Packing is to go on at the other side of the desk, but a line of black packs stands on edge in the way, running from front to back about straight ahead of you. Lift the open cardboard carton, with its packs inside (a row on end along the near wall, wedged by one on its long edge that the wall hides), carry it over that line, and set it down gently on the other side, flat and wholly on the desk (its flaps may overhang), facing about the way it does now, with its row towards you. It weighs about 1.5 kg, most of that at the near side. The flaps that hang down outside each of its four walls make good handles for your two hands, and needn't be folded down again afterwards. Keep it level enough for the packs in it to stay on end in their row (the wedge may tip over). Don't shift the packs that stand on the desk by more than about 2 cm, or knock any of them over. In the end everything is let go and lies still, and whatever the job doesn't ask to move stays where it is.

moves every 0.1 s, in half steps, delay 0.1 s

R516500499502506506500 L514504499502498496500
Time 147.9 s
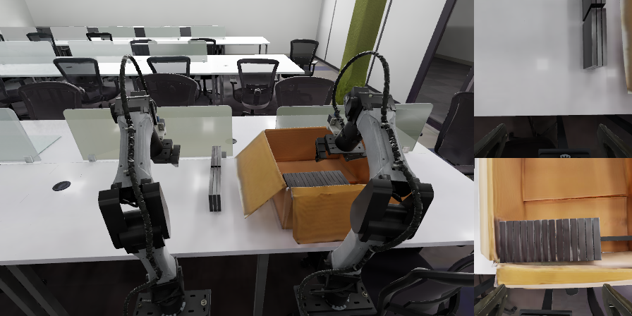C533 R575604409495588547600502507093 L441605403498590544600501503093

R532500500503510512500 L526508496504496494500
R558498498506518526500 L553514491509490487500
R572500498508522537500 L571512486515486483500
R582502501511524547500 L583512485521480477500
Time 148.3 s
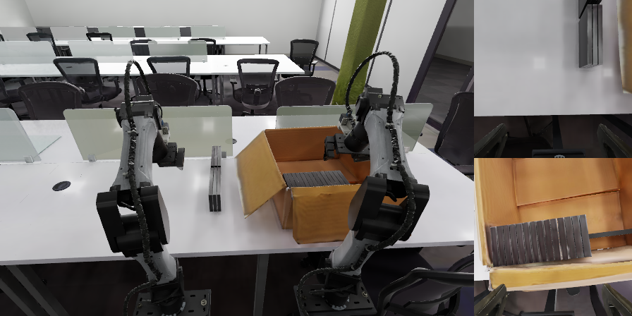C533 R589604408494587550599513489093 L450609401503589546600494505093

R580504505513522553500 L587514489524476473500
R578500505519522555500 L586516495524470471500
R574494506521522555500 L586516501524468469500
R572490506523522555500 L584514505526464468500
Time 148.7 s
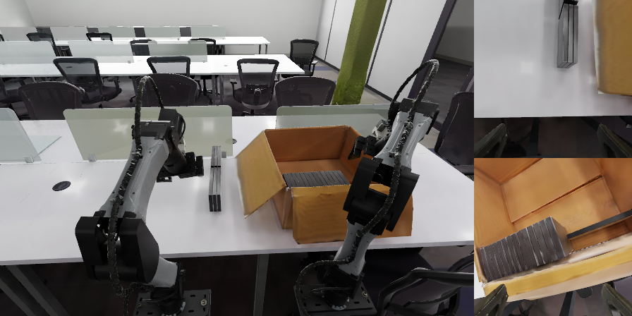C533 R605607408485582555589535472093 L464614398510585552598483509093

R572488508525524556500 L580514507528462466500
R572494506525526556500 L578512509530460464500
R572498506525528556500 L577510511530458462500
R574500508525530558500 L577508513531456460500
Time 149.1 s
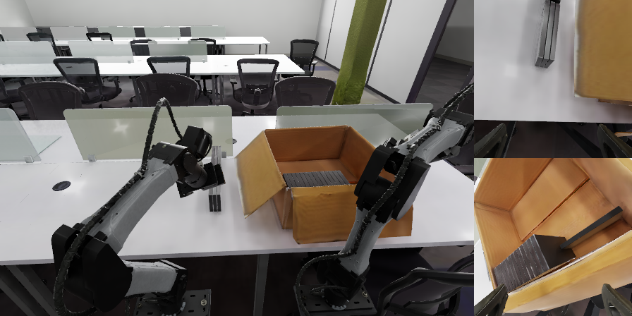C533 R622610407477572565572558461093 L479621395516578561593468516093

R575500511523532557500 L575508515531454460500
R577506511522534559500 L573508516533452456500
R578510509522536559500 L571506516535452454500
R578516509522538559500 L573508518537450452500
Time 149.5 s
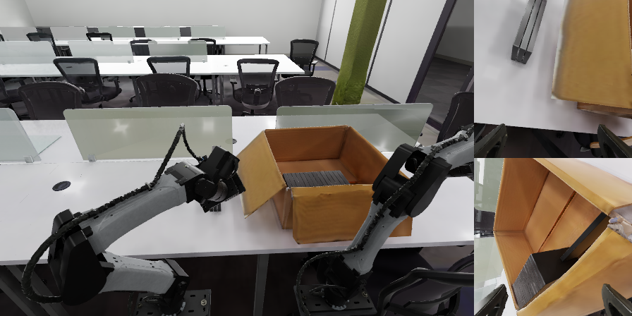C533 R636615407473560575545577454093 L494627393519568571584451524093

R581522511523540557500 L573508520537450450500
R581532513523540555500 L573510522539450444500
R581542513523540557500 L573510522540448442500
R575560513523538557500 L569512522542448438500
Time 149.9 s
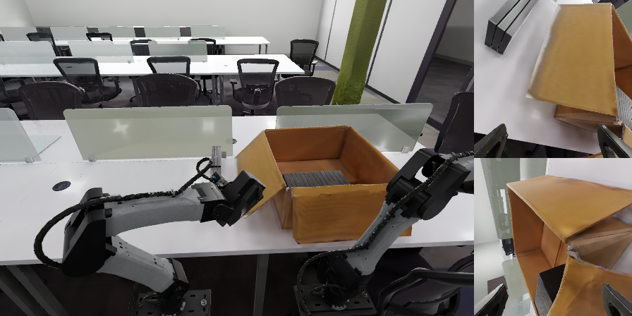C533 R650622408477548585514588454093 L507635393517554582568433530093

R573572512521536555500 L567502522544450435500
R563582512519534549500 L557504521544450435500
R557584512519532543500 L553502519544450435500
R547588511518526537500 L545502519544452435500
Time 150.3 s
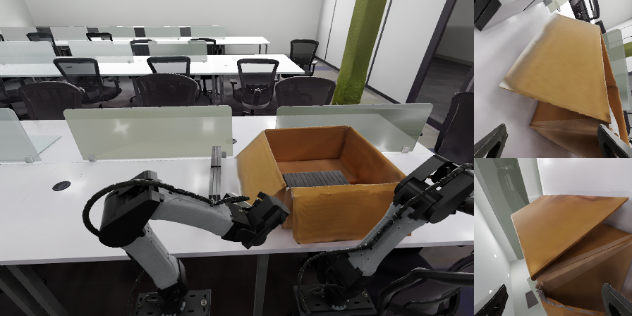C533 R659640408484538591479589459093 L520642396509533594541413527093

R543592511518522531500 L535502518542454434500
R533586510517516521500 L523496517540460440500
R522580507513512515500 L517492515535464444500
R516556507512506507500 L513486511529470454500
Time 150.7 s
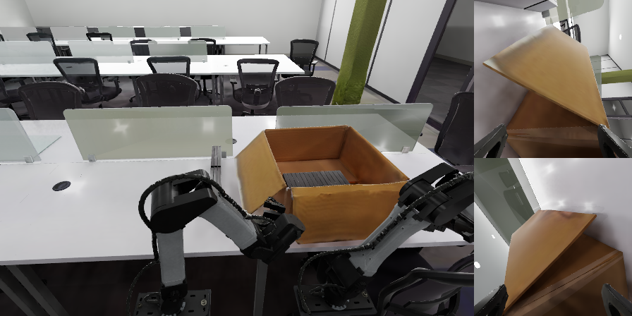C533 R662654409488533593465587464093 L525647398499518598518403518093

R512540507512504503500 L510486507524476463500
R506520504510500501500 L508480504518484473500
R500510504508498502500 L504480500511490483500
R498502502508498502500 L504482498506494492500
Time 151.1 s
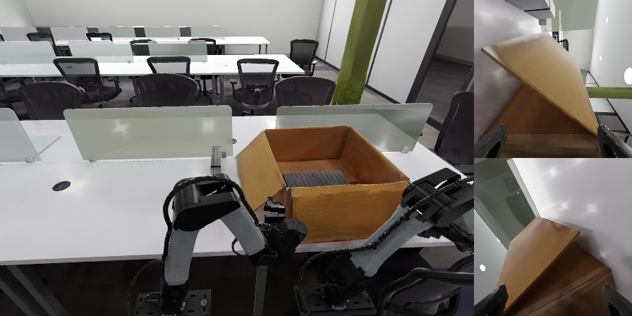C533 R664660410491532594464587467093 L525646399493510599502400510093

R496500502508498504500 L504488498504496498500
R494502502506496504500 L504490498
R492502500506496506500 L504492498
R492504500504498506500 L504496498
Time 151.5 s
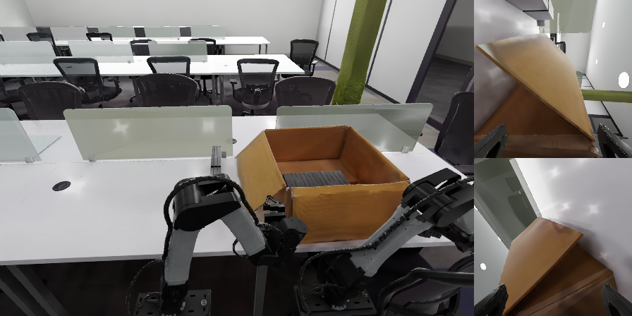C533 R664659410490530595464588469093 L526645399491508599499400508093

R494502500
hold
hold
hold
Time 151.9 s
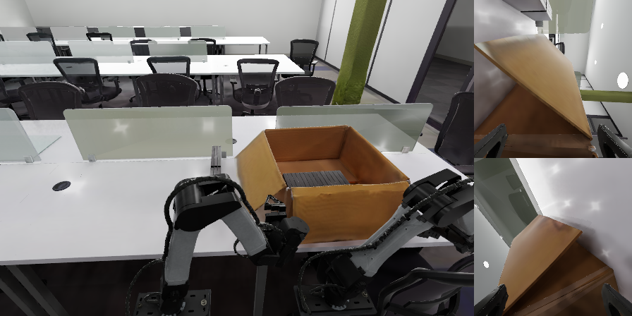C533 R664659410489529595463588469093 L526645399491508599500400508093

hold
hold
hold
hold
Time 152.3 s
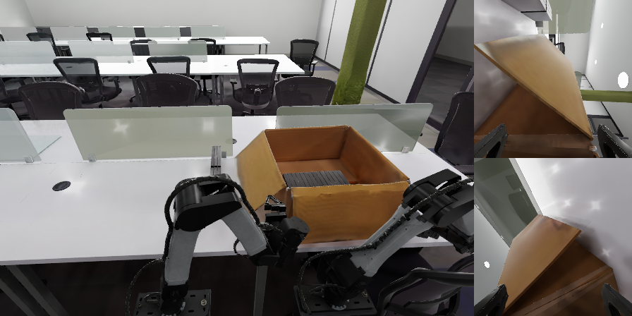C533 R664660410489529595463588469093 L526645399491508599500400508093

hold
R501498516 L499502510
R500498534 L499502520
R499496554 L498500538
R498496572 L497498552
R495498582 L494496568
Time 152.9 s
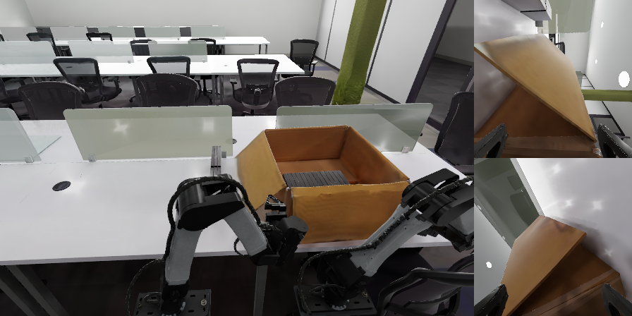C533 R663659415488528595462588470093 L525646402490508599502400508093

R499500582 L497494574
R512490569507500486500 L498488566500504500500
R525476556518498475500 L497484554502506504500
R536456538529496460500 L498480534501508510500
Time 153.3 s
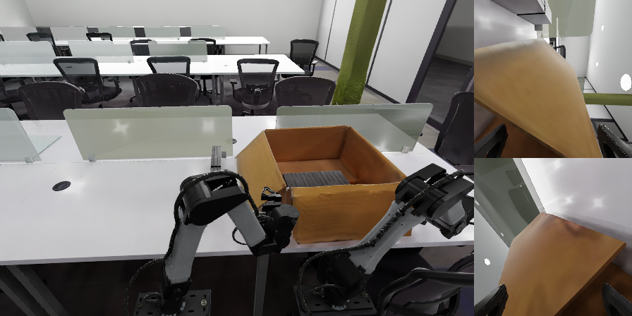C533 R662658426487525596465589472093 L524645412488508599503400508093

R542432531537494446500 L495480522501508516500
R534410526542492436492 L493476516501506520493
R527396522542492430492 L487468511503506522493
R517382515538494428482 L485450509507504524482
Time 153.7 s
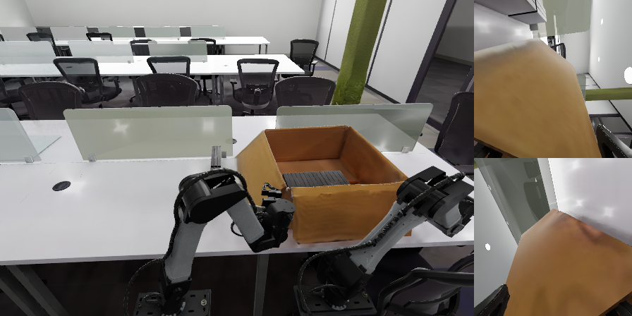C533 R667651429489512599486598486087 L524644415490507599514401509087

R509374511535496426486 L484434507513504525485
R504372508529498424472 L484414507512502531472
R500364506527500419479 L488404507512502535479
R490358503523500415468 L498400506509500545468
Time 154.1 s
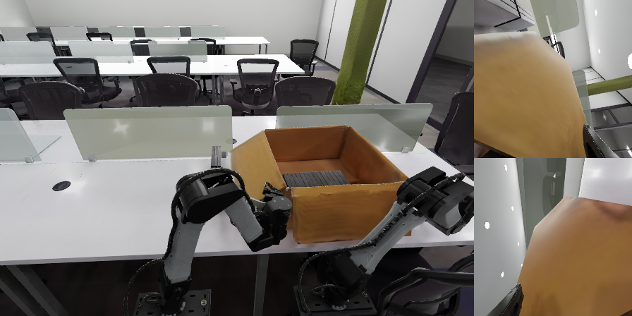C533 R668641430489504599512599498053 L523637415491503600532405506054

R480354501523502411478 L510402507507500549478
R478372501521502421478 L516414507505500544478
R476398501516502433488 L516426505504502538488
R484430503511502453474 L508446502502502526473
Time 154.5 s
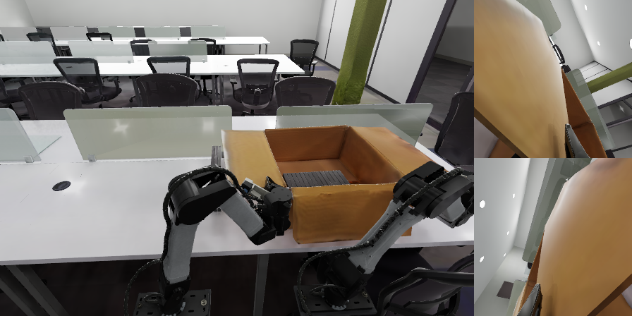C533 R666627429489500599542591505021 L524627416489499599553415505022

R488450505508502466479 L504462500501502514479
R492460506508502474490 L502472500502502508492
R506496508503506486500 L492494502497500510500
R506494508503506490500 L492494502498500508500
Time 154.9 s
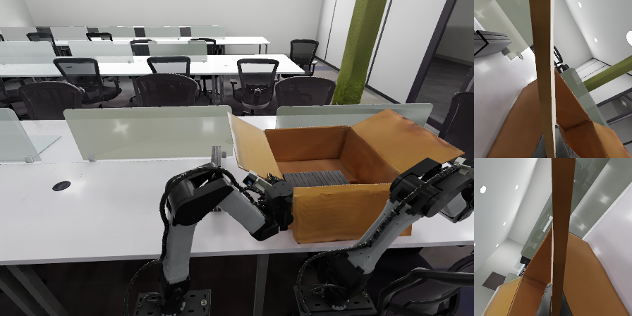C533 R664621428487498599551586508005 L526623416490497599555417503004

R504494508503506490500 L492494502498500508500
R504494508503506490496 L492494500500500506497
R506494508503506490496 L492496500
R506494508502506492496 L492496500
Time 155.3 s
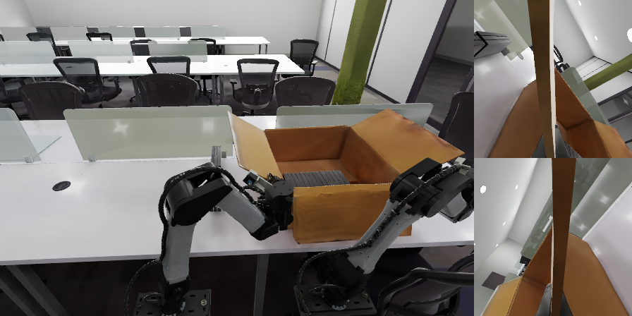C533 R664621428487498599551585508005 L527622416491497600557418503004

R506494508502506492496 L492496500
R506494508502506492496 L494496498
R506494508502506492496 L492498498
R506494508502506492496 L492498498
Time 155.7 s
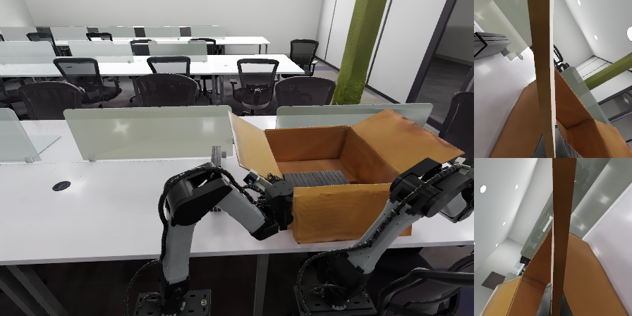C533 R664621428486498599552585508005 L527622416491497600558419503004

R506494508502506492496 L492498500
R504482504502506492496 L492486496
R504470502502506492496 L491472491
R503444490506506492496 L489448481504498500497
R501422480510506495496 L486426473508498498497
R502392474510506495496 L484398471510496495497
R498360474510506493496 L482372471511496485497
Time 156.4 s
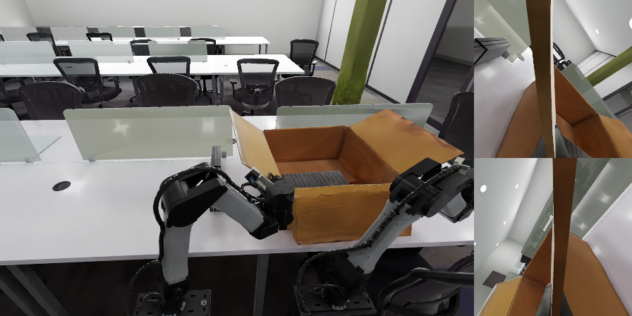C533 R663622428485499599549587509005 L527621414492499600568427504004

R500332472511508489496 L479348475514496473497
R504308468513510483496 L481328479516498465497
R508310468513512479496 L483328483519498455497
R510322469513512477496 L483336485519500451497
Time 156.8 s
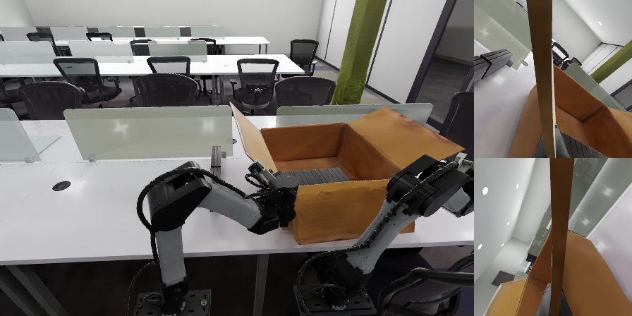C533 R662612427483499599546589509005 L526611411492500600574434506004

R508354474513512479496 L481366489519500453497
R507382478513512481496 L481388491517498453497
R507396480513512481496 L480400493517498453497
R509398481513512481496 L480400493517498453497
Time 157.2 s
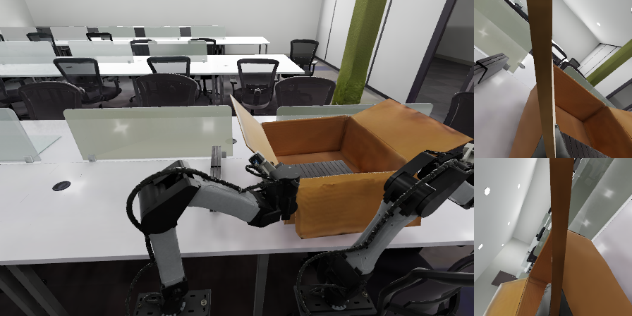C533 R662606426483499599545589509005 L527607410492500600575434506004

R509396481513512479496 L480398493519498449497
R509396481513512477496 L480396495519498447497
R509396481513512477496 L480396495519498447497
R509396481513512477496 L480396495519498447497
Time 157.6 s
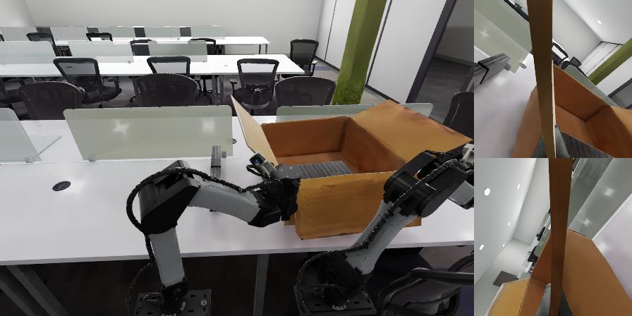C533 R662606426483499599545589509005 L527607410492501600576435507004

R509400483513512477496 L480400493519498447497
R507416486511512479496 L480414493519498453497
R506448492509510485496 L484440495514498461497
R512486501504510494496 L490466499512498471497
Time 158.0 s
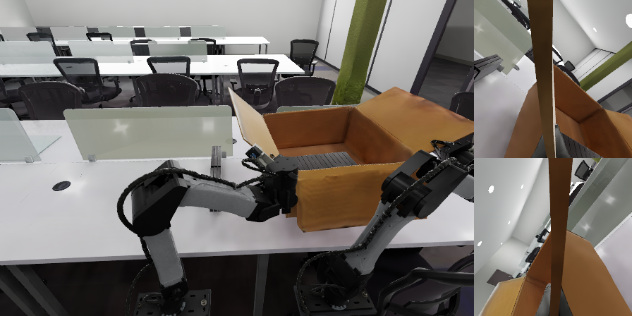C533 R661591423484495599555582513005 L525597409493497600567426502004

R518516505500508504496 L496482502507498478497
R518524507500508508496 L498488502507498482497
R518524507499506510496 L498490502505498484497
R516524507497506510496 L498492504505498486497
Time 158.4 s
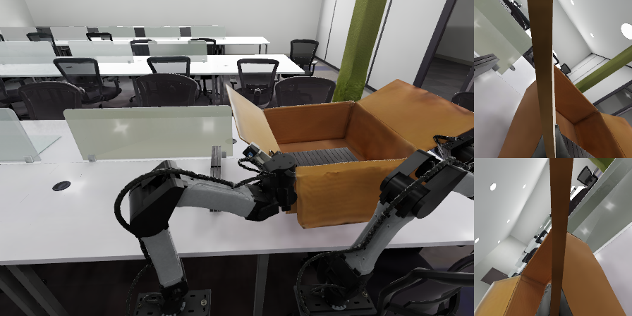C533 R661590423485494599557581513005 L525595409493495600563422501004

R516526507498506508496 L498496504503498490497
R514526507497504510496 L500500504502498494497
R514526505498504508496
R512524505498504508496
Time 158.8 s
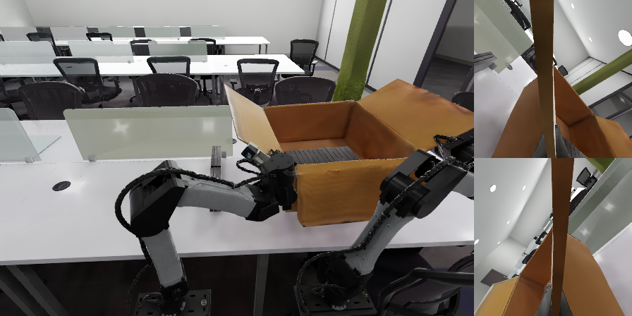C533 R661590423486494599556582513005 L525594409492494599559419500004

R510520503498502506496
R508512502
R506504500
R506500498
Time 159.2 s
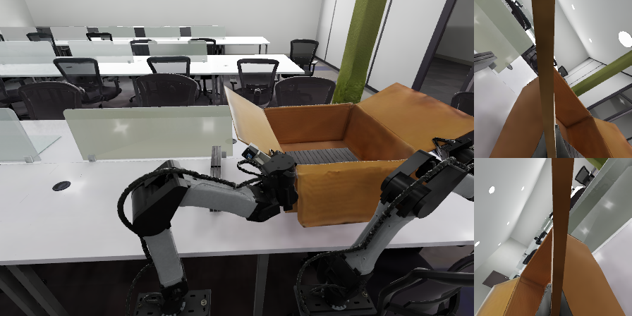C533 R662593424486495599554583512005 L525595409491494599559419500004

R506500498
R506500498
R498486498 L490486501
R490474497 L482472501
R466452496 L458450499
R442430492 L434430498500498502497
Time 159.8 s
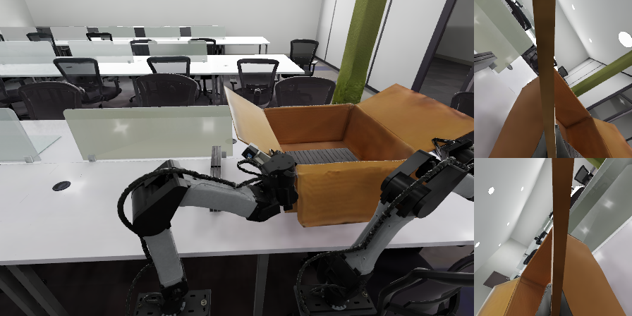C533 R661593424486496599551585511005 L524593409491494599559419501004

R403408488504502494496 L396414494502498498497
R377396482505502490496 L370408492
R361404482505502488496 L354420489502498494497
R357420481505500488496 L350442489502500498497
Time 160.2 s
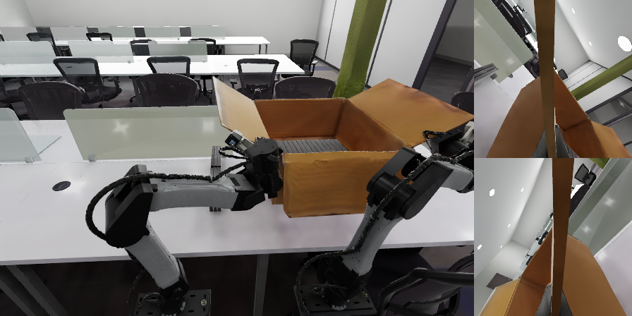C533 R645582424487495599552585511005 L508579409489492599556417500004

R361446482505500490496 L354466489502502502497
R367464484502500492496 L360486493500502506497
R369474484502500494496 L362488494502502506497
R369474482502498492496 L360484491504502504497
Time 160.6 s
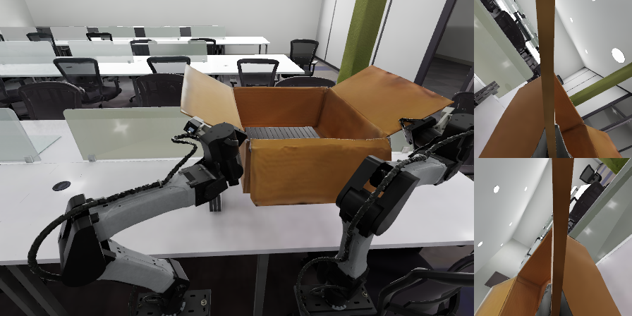C533 R622574422488494599554583512005 L484571408488489599553415497004

R373472480505498490496 L363474486508500502497
R379468481507498490496 L369464482512500501497
R393470481507498488496 L383458479514500503497
R403472484507498488496 L393452477518498505497
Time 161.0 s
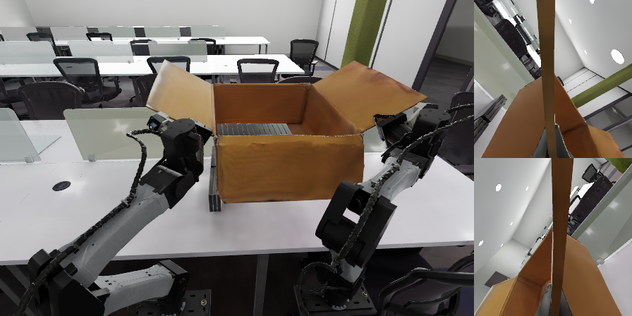C533 R601570420488493599555583513005 L463569408489488599555416496004

R413472485509498489496 L405448476518498507497
R419468485513498487496 L411442475522498507497
R421462483515498487496 L415440475521498509497
R421452481519498485496 L417436473523496513497
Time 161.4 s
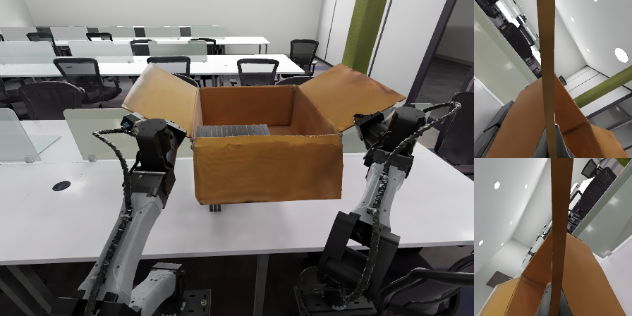C533 R586571419487495599552584511005 L448571408490491599556417498004

R419444479525500483496 L415438475521496515497
R417438477529500486496 L413444479519496517497
R415436475531502488496 L409452484517498517497
R416428471533504490496 L406462494515498517497
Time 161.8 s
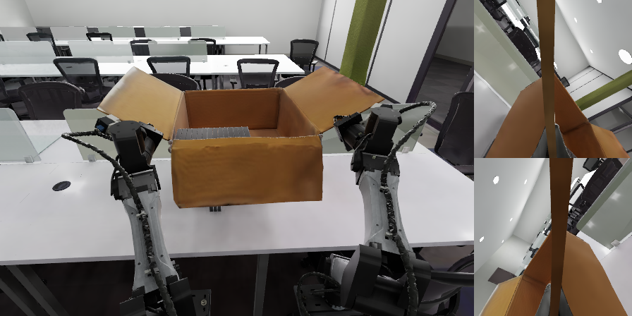C533 R571572419485497599552584511005 L433572405488493599556417501004

R418426467534506494496 L408466498515500515497
R424424465536506498496 L410470499513500515497
R424426463536506502496 L408476496513500513497
R426428463534504506496 L406480496513500513497
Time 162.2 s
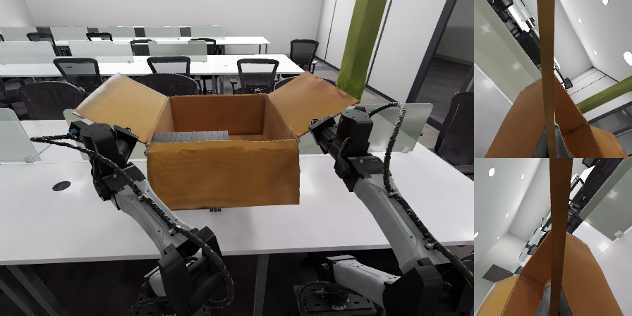C533 R554575418485501599557582508005 L417575405487495599555416503004

R418432465533504510496 L398486496513500511497
R408438470531502514496 L388490495511500511497
R393448473529500514496 L372496494511498509497
R383456475525498516496 L364498494509498509497
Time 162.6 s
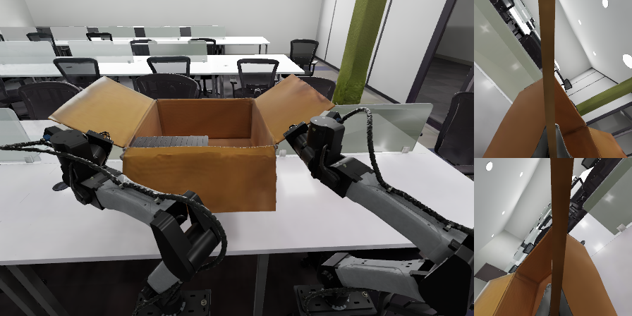C533 R536579416487501599562579507005 L399579405488494599553416502004

R381456475525498518496 L362496492509496509497
R379456475523496521496 L360492489509496509497
R381452475523494523496 L362490488510494507497
R383448477521494523496 L362492488508494504497
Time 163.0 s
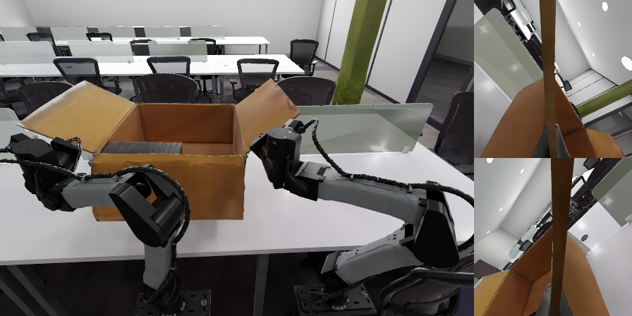C533 R511586413489500599566575507005 L375582404490492599555416499004

R387440479521492525496 L364496488506492502497
R389432481519490525496 L364498488506492498497
R393428483519490525496 L368500488506490496497
R395426486517488525496 L368504488504488494497
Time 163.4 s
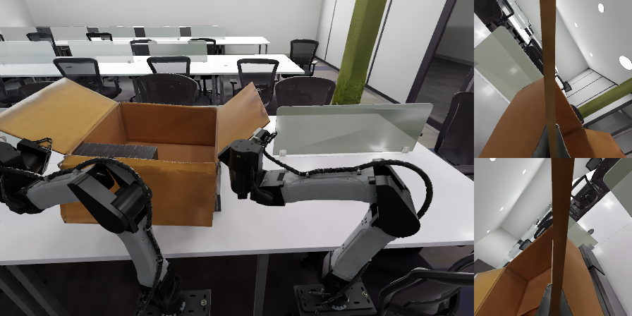C533 R493589411490498599567574508005 L358581403491490599558418497004

R403438486515486523496 L375516486505488490497
R409448486515486523496 L379528487503488486497
R417468489515486519496 L389554487503486484497
R422484491513486513496 L395576488503486482497
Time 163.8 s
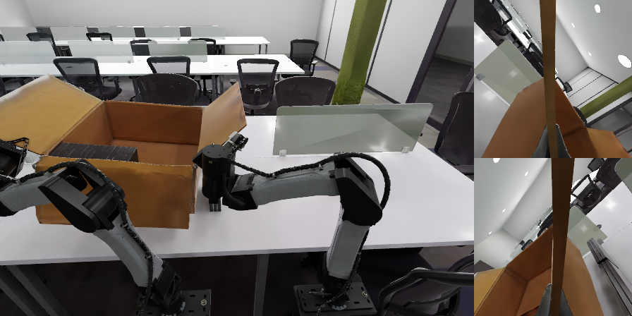C533 R478592409491496600566574509005 L343582403492488599561421495004

R434500492514484501496 L411600487501486480497
R442508492516486493496 L421612487501486478497
R454512493517486479496 L439614486501484480497
R460518494518486469496 L451616485503484482497
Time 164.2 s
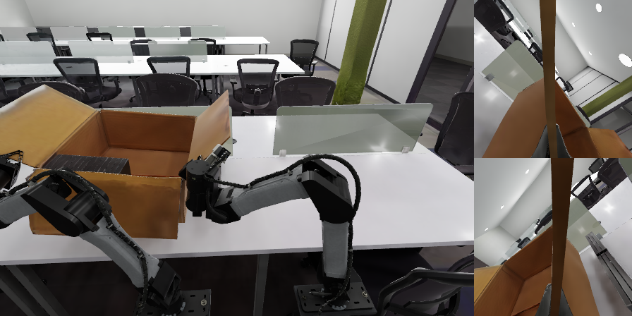C533 R470602408492496600574567509005 L335595403493488599561421494004

R466518496516486461496 L463616486501484480497
R466516498517488457496 L465618488499484478497
R470512506512488463496 L466610494493486478497
R475508513508486470496 L470600500489486479497
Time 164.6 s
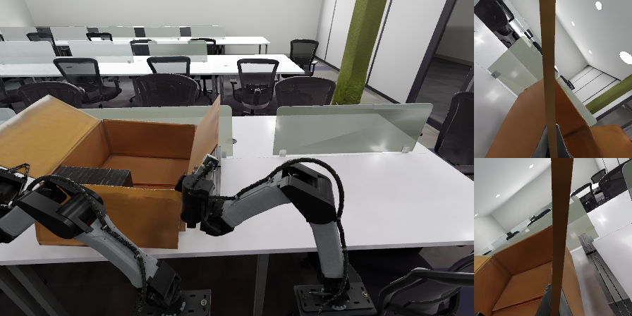C533 R467611408493495600587549509005 L335606403493487599562422494004

R481504517503486480496 L474590504487488479497
R485502519501486484496 L475590509487490477497
R487510523501488486496 L475592509488490473497
R488516525499488490496 L476596507488490473497
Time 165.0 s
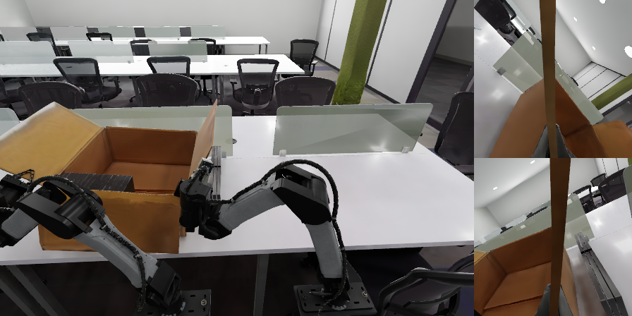C533 R466614408493496600589545508005 L336611405494490599566425496004

R486520525501486490496 L476596503488490471497
R486526525499486488496 L476600503490490469497
R487526523499488486496 L478594503490490467497
R489524523499488484496 L480588501492490467497
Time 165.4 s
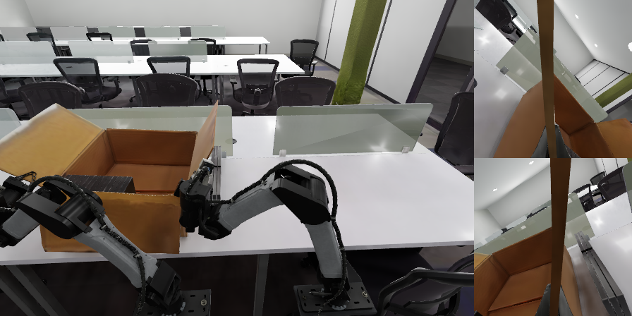C533 R466615409493496600587548508005 L335614405494492600567425498004

R487522521499486482496 L480578501492490467497
R487520519499486482496 L482574501492490467497
R487520519499486482496 L480572501492490467497
R487520519499486482496 L480572501494490468497
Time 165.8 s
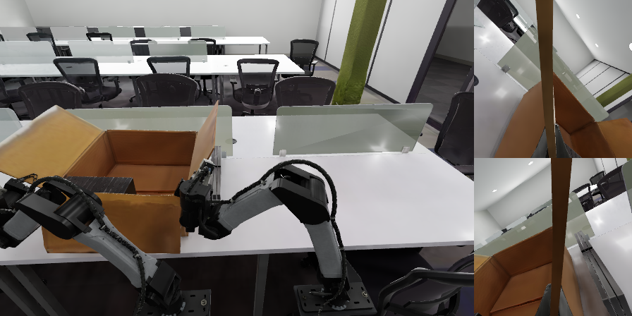C533 R466615409493496600587549508005 L335615405494492600566425498004

R487520519501486480496 L482570501494490470497
R487520519501486480496 L482570501494490470497
R495518520499492480515 L492574502492498467515
R505516520497498480515 L502576504490506467515
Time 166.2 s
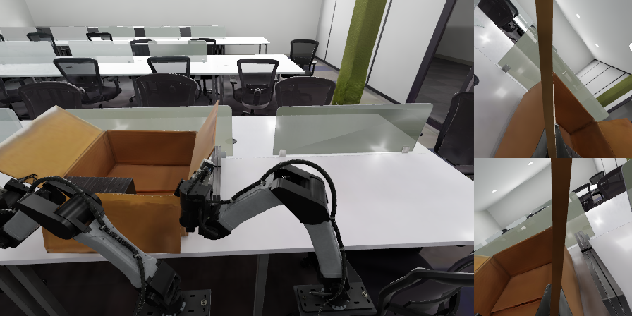C533 R467615409494496600587548507007 L335615405494492600566425498006

R503512514497496480529 L504572498490506467530
R476504495499482482519 L508574496488510463519
R454490469501468482528 L511578483487510457529
R447478455501462484519 L514572471487510455519
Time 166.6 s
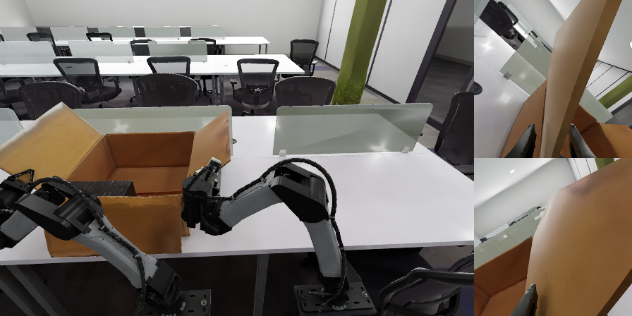C533 R476616413512498599588546490045 L333612403491490599571429499045

R442464436501458486528 L519558457487512455528
R442454426503458486519 L523546451487514453519
R444456428503458486530 L527546454487516453530
R444460434503460484521 L527550460487516451521
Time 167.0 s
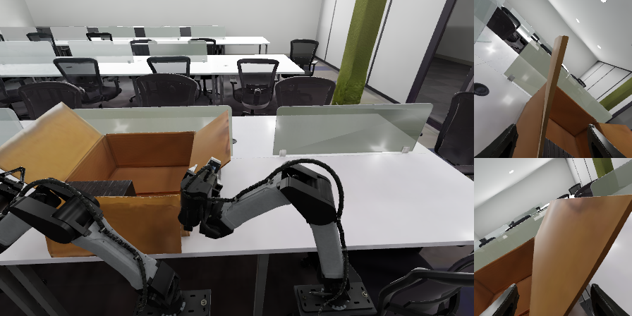C533 R476610403512499599588547490082 L333605393489491599572431501082

R445472457503460484511 L523568481489516449511
R443482475505460482500 L520582499489516447500
R441488488505460484500 L517592511491516445500
R436490490505458484500 L515594513491516445500
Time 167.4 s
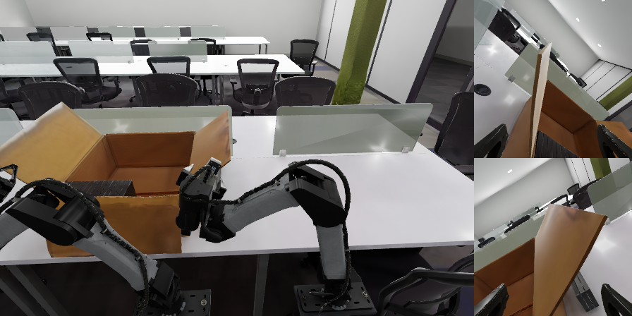C533 R477607399513500599588546489092 L334602389490491599573432501092

R434490490505456486500 L513594513491516447500
R434488490507456488500 L511596513489514447500
R434488492507456490500 L507594512491512449500
R438490492506460494500 L501584510493508451500
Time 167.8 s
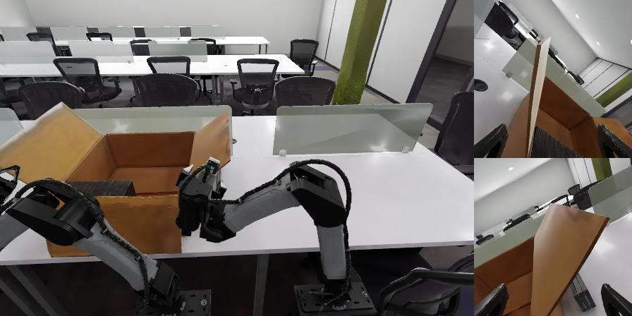C533 R476607398510500600590543491092 L336606389493494600569428500092

R444492497504464494500 L498562508494506460500
R452494499504468496500 L492548507496502466500
R458494499504472498500 L490542505496502470500
R464496500504476502500 L490536505498500474500
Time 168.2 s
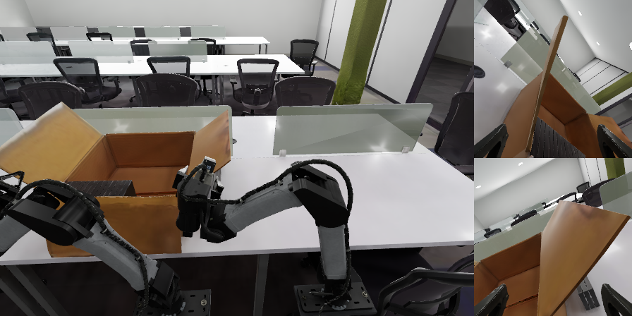C533 R472606398502499600592539499092 L337610389495496600563422500092

R472498498504482502500 L492526504499500480500
R478500499502486502500 L496514502499498486500
R486500499502492502500 L498506500499498490500
R492504500
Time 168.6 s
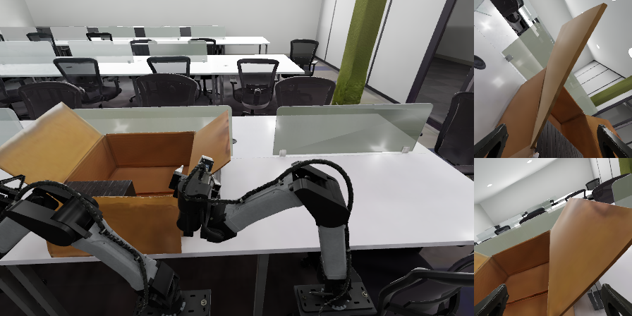C533 R469606398495498600591540506092 L336615390495497600555417500092

R496504500 L500492500
R500506500 L500488500
R500508500 L500486498502498506500
R500508500 L502484498502500506500
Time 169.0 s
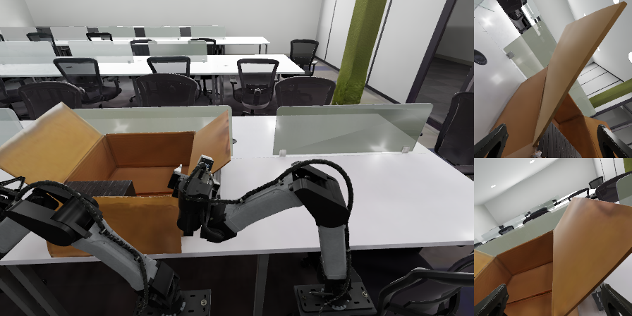C533 R469605398494497600590542507092 L335616390495498600553415501092

R500508500 L502486500502500506500
R500508500 L502488500
R500506500 L502490500
R500506500 L502492500
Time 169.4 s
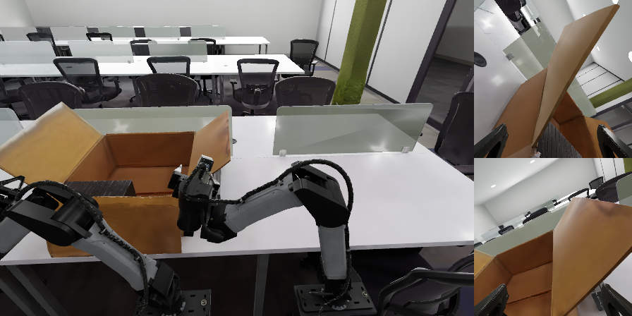C533 R469605398494497600591541507092 L335615390495497600555416501092

R500506500 L502494500
R500506500 L502494500
R500506502 L502496500
R500504502
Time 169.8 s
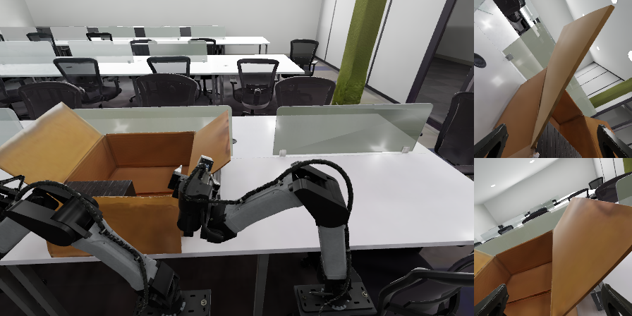C533 R469606398494497600591541507092 L335614390495497600555417500092

hold
hold
hold
hold
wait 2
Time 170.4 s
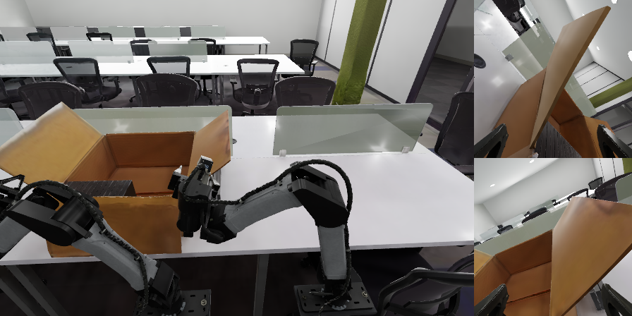C533 R469606398494497600591541506092 L336613390495497600555417500092

hold
hold
hold
hold
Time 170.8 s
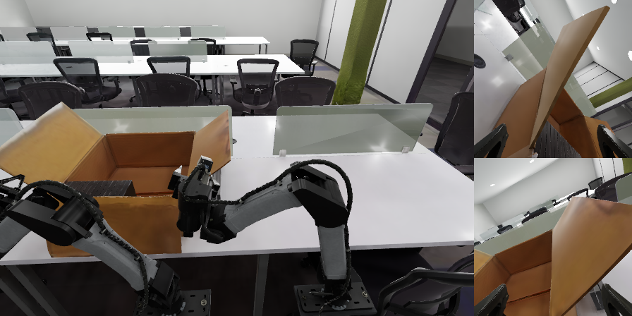C533 R469606398494497600591541506092 L336614390495497600555417500092

hold
hold
hold
hold
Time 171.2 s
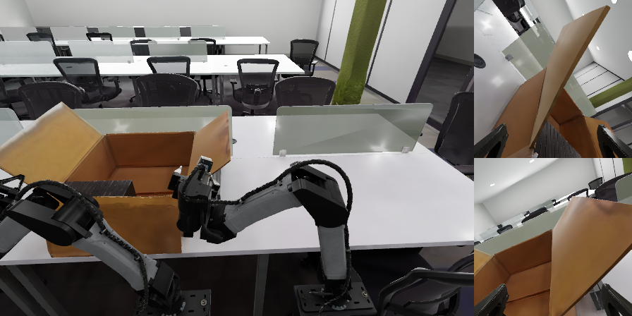C533 R469606398494497600591540506092 L336614390495497600555417500092

done
